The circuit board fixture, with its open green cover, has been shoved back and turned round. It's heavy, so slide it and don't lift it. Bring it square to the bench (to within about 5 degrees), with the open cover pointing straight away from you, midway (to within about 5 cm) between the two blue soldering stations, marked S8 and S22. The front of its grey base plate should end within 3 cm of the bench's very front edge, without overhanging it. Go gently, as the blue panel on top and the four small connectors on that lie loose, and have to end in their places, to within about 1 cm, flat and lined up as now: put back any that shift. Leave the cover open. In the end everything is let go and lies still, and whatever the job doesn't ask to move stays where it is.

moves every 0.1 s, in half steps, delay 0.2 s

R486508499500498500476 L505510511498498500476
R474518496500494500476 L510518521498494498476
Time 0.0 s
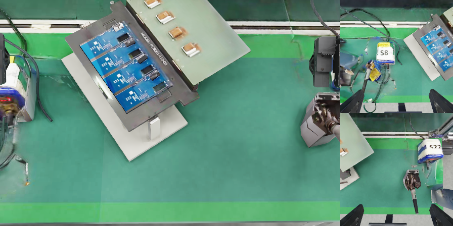C568 R570632324499589546600500502094 L433631324500587549600499501094

R439542490502486500487 L521546554494486495487
R409556484506480501500 L533570581493478491500
R389562482510478501500 L539584602491470489500
R388558490514480501500 L536586608495464489500
R394558498516482501500 L534578610497460490500
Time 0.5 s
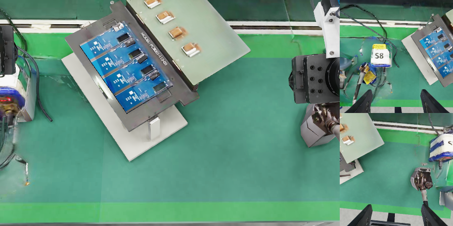C568 R558642320493591542599501513071 L437639331500589545600497505070

R395560502516484503500 L534576610499460492500
R393562504516484503500 L536576612499458490500
R391560504518484506500 L538572612499458490500
R389558506518482506500 L538564614501458490500
R387556508517482508500 L538560616501458490500
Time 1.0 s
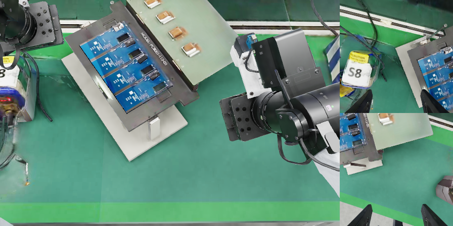C568 R532661315484590540593501536071 L447661353497594535596493526070

R391554510517482508500 L537558606499460490500
R395554510515482509500 L535560596497460490500
R411544512513486509500 L529550575495464491500
R421532513513488509500 L525542560495470493500
R442516515511492509500 L517528536494476495500
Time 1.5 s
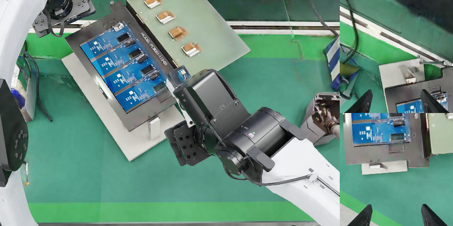C568 R513674311477589539586500551071 L454674372496594533589488545070

R459510512511496507500 L509520517492482497500
R477500512508500505500 L504512500492488499500
R485498509506500503500 L500508496494492501500
R493498507 L501508490494496503500
R495496508 L501508490494498503500
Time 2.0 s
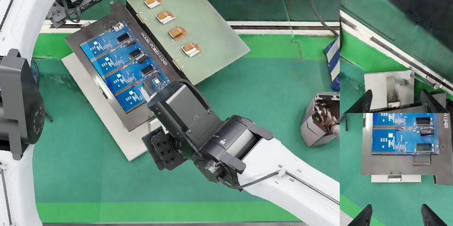C568 R504678312471587541583501556071 L457678381496595532582485555070

R495496508 L499508490494498503500
R495498506 L499508490494498503500
R497496506 L499508490494498503500
R497496506 L499508490494498503500
R497498506 L499508490494498503500
R497498506 L499508490494498503500
R497498506 L501508492494500503500
R497498506 L500506496
R497498506 L500504498
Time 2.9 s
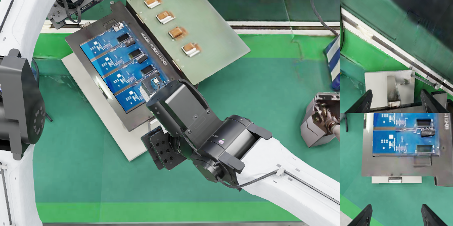C568 R504678312471586541583501556071 L457678380495595531581486556070

R498498504
hold
hold
hold
hold
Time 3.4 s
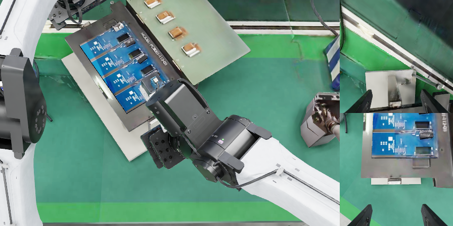C568 R504678313471586542583500556071 L457679380494595530582487556070

R496510504 L500508502
R493518507 L500518500
R489536513 L502536496494500497500
R486550519 L503554492490500497500
R489538515 L505548492492500497500
R486530521 L507548489488502497500
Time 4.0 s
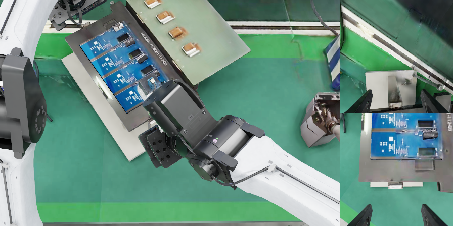C568 R502683314472586542583500556071 L457681379494596529582488557070

R484520523504500504500 L511540487486502495500
R484524525 L513536485486502495500
R490520517 L513526487490502495500
R490512517 L515512485488502495500
R490504519 L518512480486502495500
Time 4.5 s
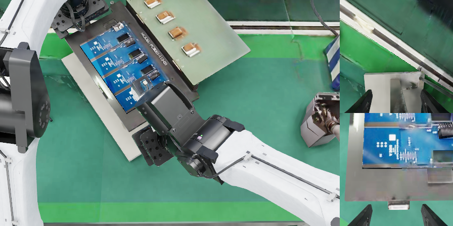C568 R499689317472586542583500556071 L457688379493597524582492557070

R490504519 L520512476484502495500
R488500521 L521512472484502495500
R486492523 L519512472482502494500
R484484527504498504500 L521512468482502494500
R484482525504498504500 L521512466480502494500
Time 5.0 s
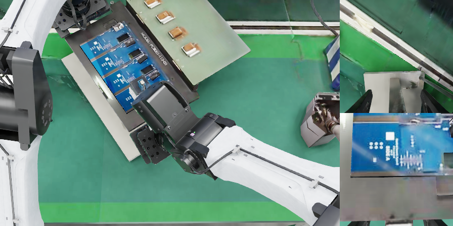C568 R498692319473587541583499555071 L458687378493597521582493557070

R488484521504498504460 L521512466482502494460
R491488515502498504460 L519514468482502494460
R491486515504498504460 L519516470485500493460
R489484513504498504468 L518516474487500493468
R489484513504498504477 L519518472487502493477
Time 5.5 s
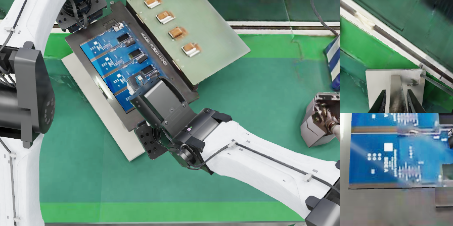C568 R498692320473587541583499555023 L458687378493598519582495557023

R489484513504498504477 L517518471487500493477
R489484515504498504477 L517516471487500493477
R489484513504498504490 L517518471487500493490
R489484513504498504490 L517518471486500495490
R489484513504498504490 L517518471487500493490
R489484513504498504490 L517518471487500493490
R489484513504498504490 L517518471487500493490
R489484513504498504490 L517518471487500493490
R489484513506498505490 L517518471487500493490
R489484513506498505490 L516518473486500495490
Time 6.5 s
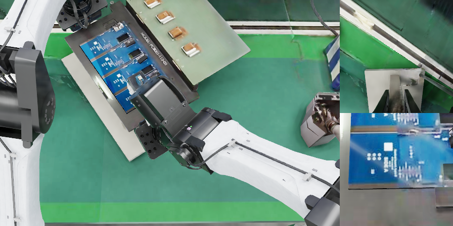C568 R498692320473587541583500555023 L458687378493598519582495557023

R495486510506498505490 L517510469484500495490
R501486506506498505490 L519498466484500495490
R506486499506498505490 L520494458482500496490
R511484491506496503490 L522490452480500496490
R518484484506496503490 L525486442478498496490
R526484474506494503490 L528484432476498494490
R529482471506494503490 L529480426474496494490
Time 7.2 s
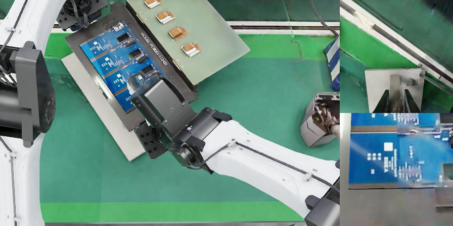C568 R498692320473587541583500556023 L458687377492598518582496557023

R531486469504494500490 L531478421473496491490
R533488467502494498490 L530474418473496491490
R533490469502494498490 L526472416473494489490
R533492469502494498490 L524468414473494489490
R535492469502492496490 L524464412471492489490
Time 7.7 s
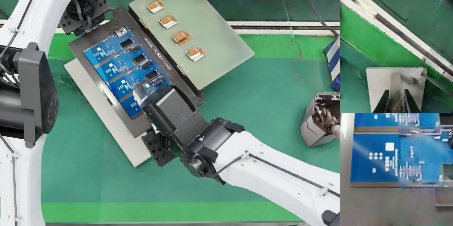C568 R501692317470586542581500559023 L460687373492599512580499560023

R535494467502490496490 L523460408471492489490
R535496467502490496490 L521458405471490489490
R535498469503490494490 L517456403475490490490
R535496469503488494490 L515456403475490492490
R535494469503486494490 L513454401477488492490
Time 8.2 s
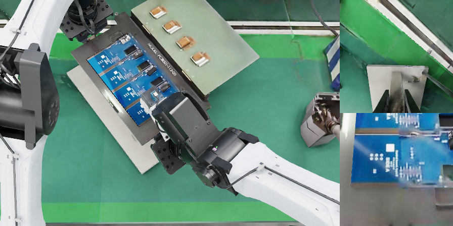C568 R504692314468585541579500561023 L462687369494600506578501563023

R537492471503486494490 L513456399474488494490
R537494471503486494490 L511454399476488494490
R534498475503486494490 L509452398476488494490
R532498477505484494490 L507456400478488494490
R532500477505484494490 L507458400478488494490
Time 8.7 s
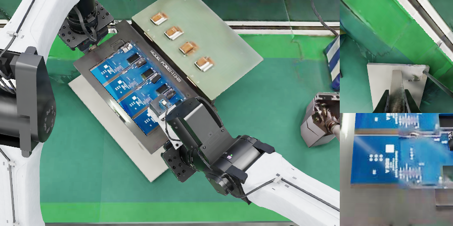C568 R508692310466585539575500566023 L463687362495600502573502568023

R532496477505484494490 L509456400479488492490
R532498479505484494490 L509456400479488492490
R532494479505482494490 L511458401479488490490
R530496479505482494490 L511456401479488490490
R530496481505482494490 L511458399479488490490
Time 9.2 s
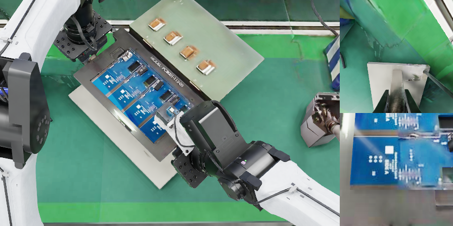C568 R512692307463585536570500572023 L462687355496600500567503574023

R530496477505482494490 L514452389479486488490
R532498475505478494490 L510452386479484488490
R530496479504480496490 L514450395477486488490
R530496483506480497490 L516442393479486486490
R534496479506478497490 L514444389479484488490
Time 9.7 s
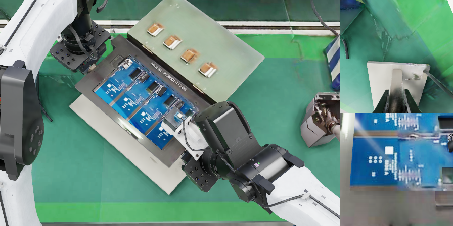C568 R515692305461586534566500576023 L463687351498600498562503578023

R530492481506480497490 L515446397479486486490
R525488486506482497490 L517448405481488486490
R523490488506482499490 L517452407483488486490
R521494488506482499490 L517448407483488486490
R521494490508482499490 L516450409483488486490
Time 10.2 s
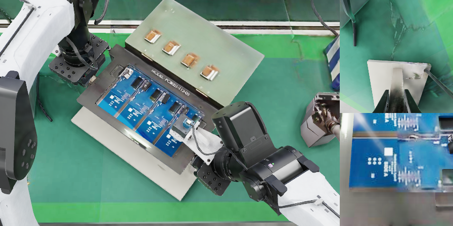C568 R519691303458586529558501581023 L463687343500600495554504584023

R519496490508482501490 L518454411483490484490
R521496490508482501490 L520456411485490485490
R521498490508482501490 L522454412485490485490
R521496490508482499490 L526452412486490483490
R521496490506484499490 L528452414486490483490
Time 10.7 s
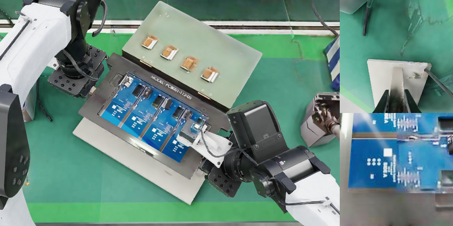C568 R523691301455586525550501587023 L464688335502600494546504589023

R523496492506484499490 L530454414486490481490
R523498492506484499490 L532456415486490479490
R523496492506484499490 L536458417484490476490
R523494494506484499490 L538460419484490474490
R525496494506484499490 L540460419484490472490
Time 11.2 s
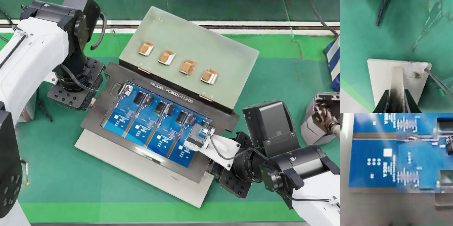C568 R526691300453585522543501590023 L464688330504600494539505592023

R523498494506484499490 L542456417484490472490
R523498494506482497490 L542458417483490470490
R523494494504482496490 L544460418483490470490
R525490494504482496490 L548462418483490468490
R527488494505482494490 L552464418483490466490
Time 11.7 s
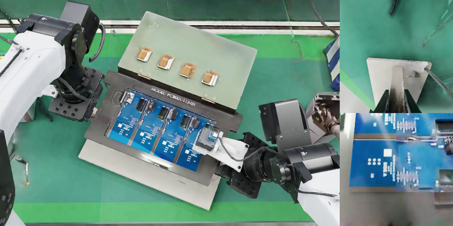C568 R529691299450584519536501593023 L465688324507600493531504595023

R526488496504484496490 L551466420483490464490
R524490496504484496490 L551468422485490465490
R524486498506484497490 L551464424485492465490
R522488498506484497490 L553462425485492465490
R524488498506484499490 L555458427485492465490
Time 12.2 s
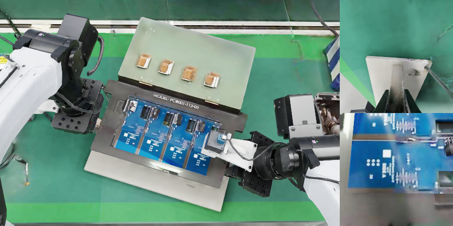C568 R534691299449585514527501596023 L468688317514599493522503598023

R522490500506484499490 L555458429485492465490
R522490500506484499490 L557454431487492465490
R522486502506484499490 L558458433489492463490
R522482502506484499490 L560460433490490461490
R522482504506484501490 L562462437490490459490
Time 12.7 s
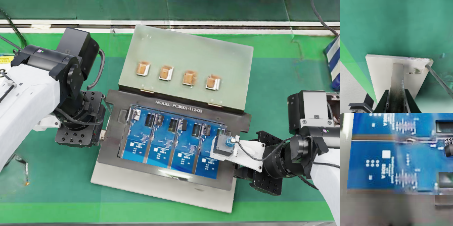C568 R537691298449585510520501598023 L470688312519598493515504599023

R522482504506484501490 L564464440490492459490
R520484506506486501490 L564464442492492459490
R518486504506486501490 L563464444492492459490
R518484504506486503490 L563464446492494459490
R514484505506490503490 L561466453494498461490
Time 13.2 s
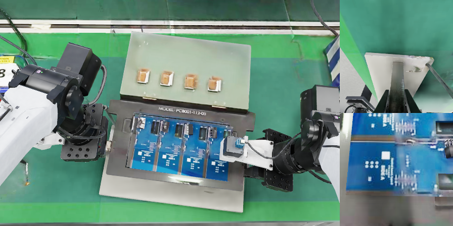C568 R541691298448586504510501599023 L474688305526597495504504600023

R512486505506490503490 L560464457494500461490
R510486505506492503490 L560466461495502463490
R511486507506492503490 L562466461495504461490
R508486505506494503490 L559464467497508464480
R508482505506492503490 L561466488507508463500
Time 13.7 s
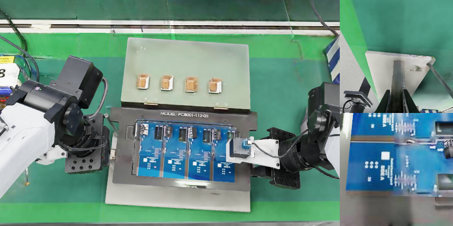C568 R544691299448585502505501600023 L476688298529595493498508600000

R510482505506490503490 L563470488507510463500
R509484507508490501490 L563468488509512463500
R506482505508492503490 L559466491509512463500
R502482502506494503490 L555466497507510465500
R500484502506494503490 L552466499507510467500
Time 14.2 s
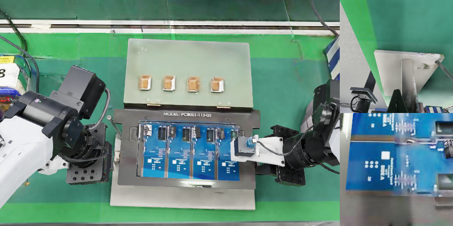C568 R546691299448586501502501600023 L478687296532594494500506600000

R500484502506494503490 L536472503506506476500
R500484502506494503490 L532472505508506479500
R500500500500500500490 L500500500500500500500
hold
hold
L502496502
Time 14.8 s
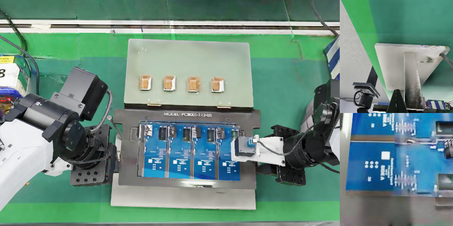C568 R546691300448586500502501600023 L481686295537593493502507600000

L502494502
L502494502
L502494502
L502494502
L502494502
L502494502
L502494502
L502496502
L502496502
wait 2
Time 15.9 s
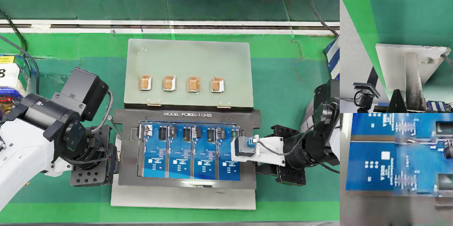C568 R546691300448586500502501600023 L481686295537593493502507600000

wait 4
L492500503502500496500
L480504502505500492500
L476506504505502488500
L469512505505502488500
L481514514505504488540
L488516519507506489540
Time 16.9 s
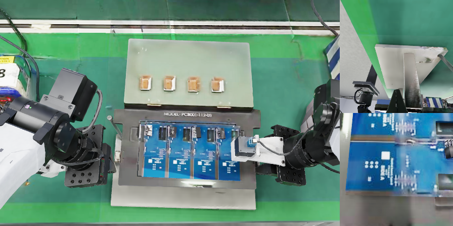C568 R546691300448586500502501600023 L479685296541591495500505600000

L498514526507506489537
L501516530505506490513
L512518525503504492507
L520514522505504494500
L517508516504502496500
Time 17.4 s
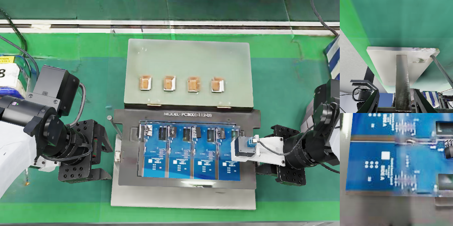C568 R546691300448586500502501600023 L477687299548588497501502600051

L517508510
L518510504
L518510502
L518512502
L512512503
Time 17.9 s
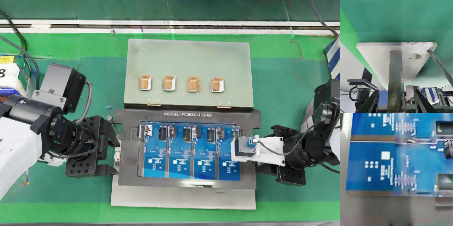C568 R546691300448586500502501600023 L481687301550586499503499600051

L514512503
L520510504
L520508504
L520506504498500496460
L520504504497500494460
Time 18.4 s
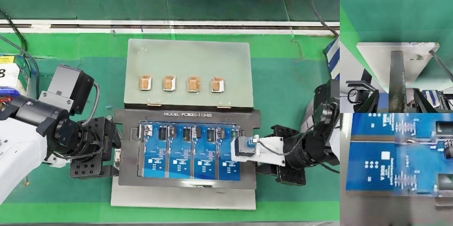C568 R546691300448586500502501600023 L482688301547588499502500600051

L519502508499500492467
L520502504497500492477
L520502502497500492477
L520502502497500492477
L520502502497500492490
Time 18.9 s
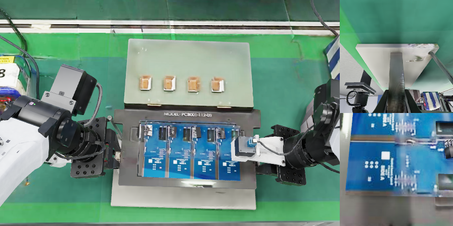C568 R546691300448586501502501600023 L482688301546589500502499600023

L518502502497500492490
L518502502497500492490
L518502502497500492490
L518502502497500492490
L518502502497500492490
L520502502497500492490
L518502500497500492490
R496498500 L518498498495500491490
R494498499 L516492495493500491490
R490496499 L515484491491498491490
R488494499 L513478487491498491490
R490492497500498500490 L514476481487498491490
R490492497 L514476475485496491490
R490490497 L513476469483496490490
R490488495 L513476463481496490490
R490486495 L514478459479496492490
R490486495500496502490 L512480455477496492490
R490484495 L512480453475496490490
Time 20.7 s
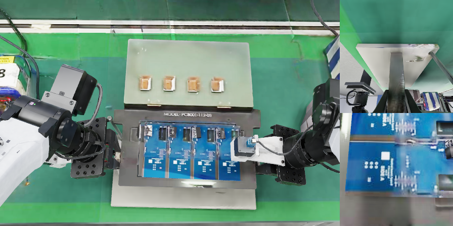C568 R546691300449586500501501600023 L482688301546589499501500600023

R491486493 L513480449475496490490
R491486493 L513482447473494489490
R489486493 L511484443471494489490
R489486493 L511488443471494489490
R489484493 L511490441471496489490
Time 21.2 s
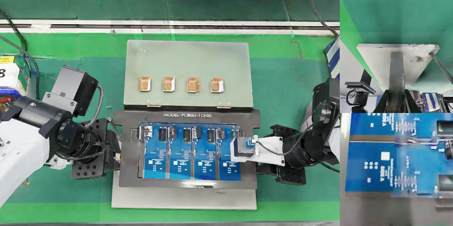C568 R546691300450587500501500600023 L482688300546589499501501600023

R489486493 L511490443471496489490
R489484493 L511490443471496489490
R489484493 L511490445471496489490
R489484493 L511492443471496489490
R500500500500500500490 L500500500500500500490
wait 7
R500500500500500500520 L500500498498500500520
R500500500500500500520 L500500498498500500520
R500500500500500500518 L500500498500500500518
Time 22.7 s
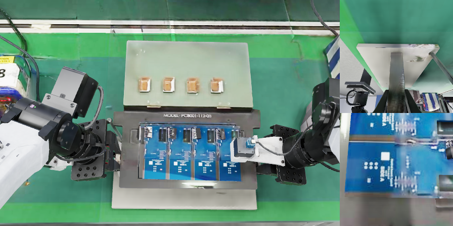C568 R546691300450587500500500600023 L482688300546589499500501600024

R497506488494502501500
R496508482492502501500
R495508484492502501500
R502494482496502502528 L496494500500500500528
R508478483502502502528 L492488501500500500528
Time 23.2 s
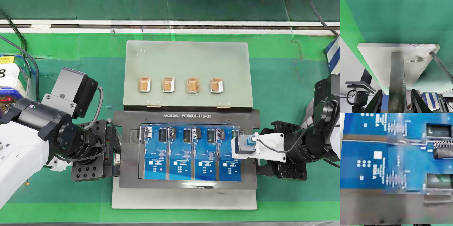C568 R547690302451587503499496600042 L482688300546589499500501600042

R510434479518504496539 L478468502500502500515
R508394477531506489525 L466450503
R473380463536508475513 L455434508506506505500
R440392450532514463500 L452434502507510509500
R403446439514522455500 L450438493509516513500
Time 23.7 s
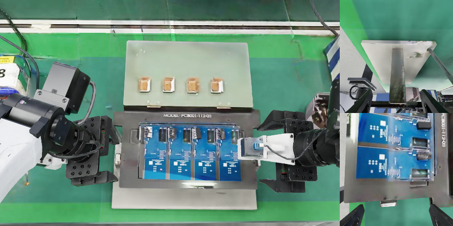C568 R548678302456587521500477597093 L480683300547588500500501600070

R400486449505542450500 L447442489509518515500
R424534477501562450500 L445446489512520519500
R436556500509574449500 L445450491514520521500
R456564516518570459500 L451460491512520521500
R476562526522560476500 L454468494512518521500
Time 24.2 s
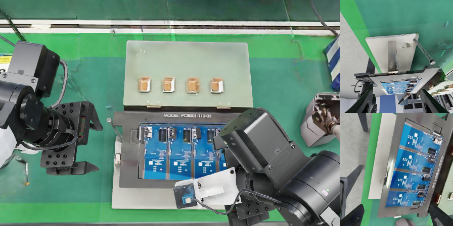C568 R525668288478594527480468593093 L473669301545589504507492599070

R497540536522548496500 L462480495508514519500
R504534524518532500500 L466488497506510519500
R503526516512520499500 L472496499505506514500
R503520512508512499500 L476500504503504512500
R505516511506510499500 L477500506503502512500
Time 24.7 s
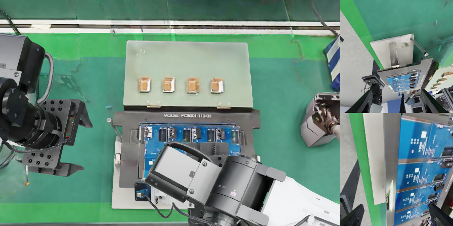C568 R520677289499594535497465594093 L469663300541591505516487598070

R507516509504508496500 L479500506503502510500
R507516507504508496500 L481500508505500511500
R507514507504506496500 L481502508503500510500
R509516507505506494500 L481502508503500510500
R509516507503506494500 L481502508503500510500
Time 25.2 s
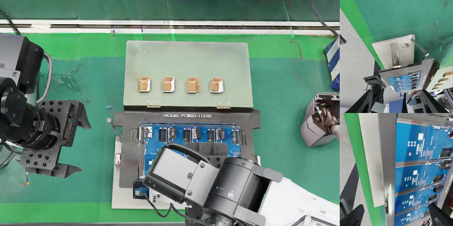C568 R519677290498593537500463593093 L469663299540591505517487598070

R510516505503506494500 L481502508503500510500
R510516505503506494500 L481502508503500510500
R510516505503506494500 L481502508503500510500
R510516505503506494500 L483500509503500508500
R510516505503506494500 L489500505501500506500
R510516505503506494500 L494502503
R510516505503506494500 L496502502
R510516505503506494500
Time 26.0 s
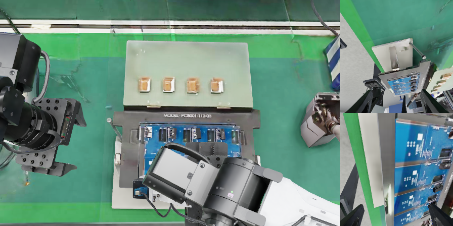C568 R519677290498593537500463593093 L467663300537593507517486597070

R508512505502506496500
R504508504
R500502504
hold
hold
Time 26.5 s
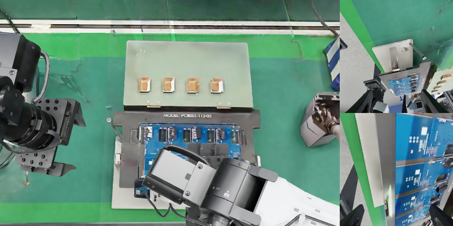C568 R520679290501593537501463593093 L466663300536593506518486597070

hold
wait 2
R502506500
R502508500
R500512500
R498510500
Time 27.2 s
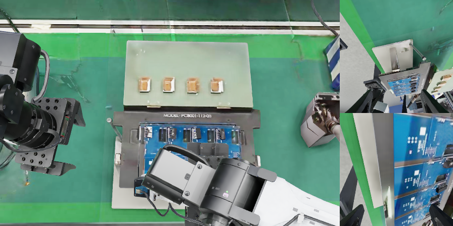C568 R520680290501593538501462593093 L466663301536593506518487598070

R498512500
R498510502
R498510502
R498510502
R498512500
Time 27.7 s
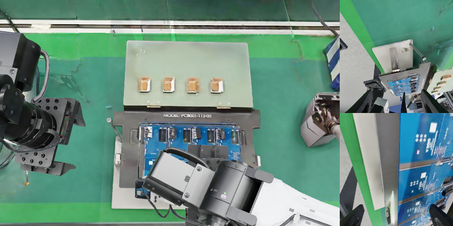C568 R520682290502593537501463593093 L466663301536593506518487598070

R498512500
R498512502
R496510502
R496510502
R498514498
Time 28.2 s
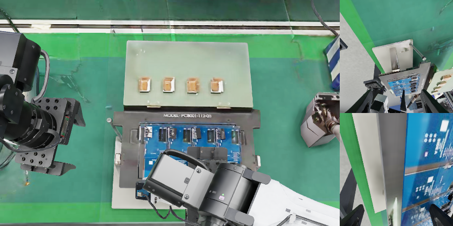C568 R520684290502593538502462593094 L466663301536593506518487598070

R500500500500500500500
R500500500500500500500
hold
hold
R498502498
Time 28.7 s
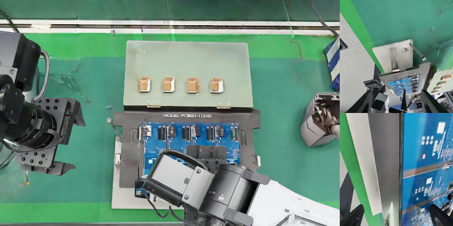C568 R520685292501592540502460592094 L466663301536593506518487598070

R496504498
R492504497
R488504495
R485504493
R481502490
R477500490
R475500488494498503500
R477498488494498503500
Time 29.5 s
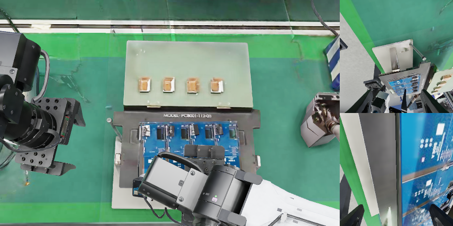C568 R519685292504590543502457590094 L466663301536593506518487598070

R479498488493498505500
R483498488491498505500
R485498489493496505500
R485498489494496503500
R487500489494496503500
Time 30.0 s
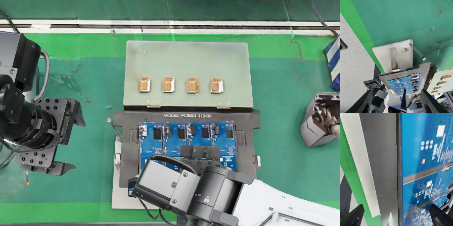C568 R518685292504590543503457590094 L466663301536593506518487598070

R500500500500500500500
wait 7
R499502494
R499504490
R499504486
R500504482
R501502484
R503498486
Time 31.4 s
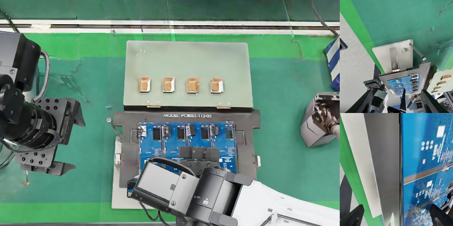C568 R517685291503590544503456590094 L466663301536593506518487598070

R507486487
R507472487
R515446489
R521422494
R538408499
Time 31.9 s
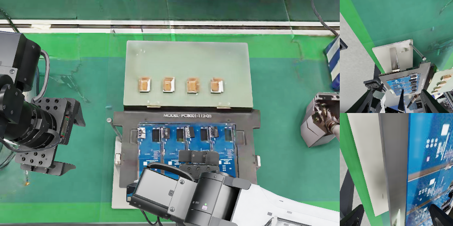C568 R518684290504590543502457590094 L466663301536593506518487598070

R560406501
R580422503
R586434502499496492500
R566456498497494492500
R545470496497492492500
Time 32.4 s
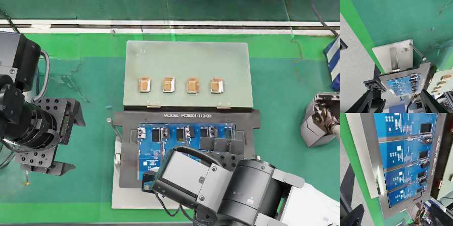C568 R525669291502590544507456590094 L466663301536593506518487598070

R528480497497492494500
R522484498498494498500
R516482497
R508482499
R504486498
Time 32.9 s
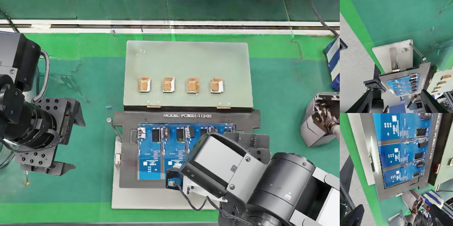C568 R534665291505591542504458591094 L466663301536593506518487598070

R502486500
R500486500
R500486500
R500486500
R500486500
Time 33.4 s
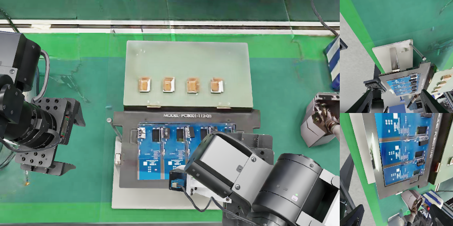C568 R534665290505591542503458591094 L466663301536593506518487598070

R500486500
R500488500
R500492500
hold
hold
hold
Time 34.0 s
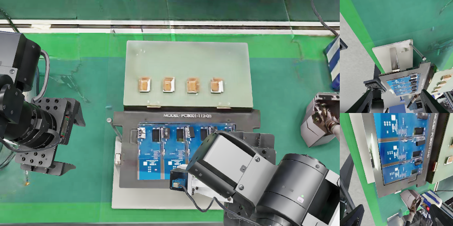C568 R534663290503591542503458590094 L466663301536593506518487598070

hold
hold
hold
hold
hold
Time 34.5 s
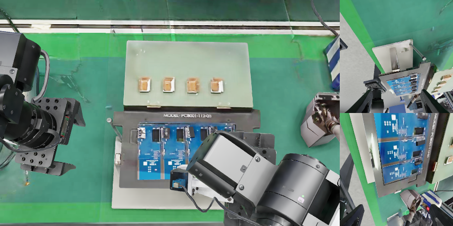C568 R534663290503591542503458591094 L466663301536593506518487598070

hold
hold
hold
hold
hold
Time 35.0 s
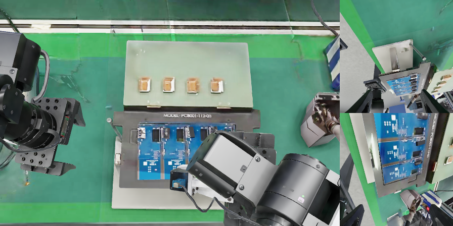C568 R534663290503591542503458591094 L466663301536593506518487598070

done
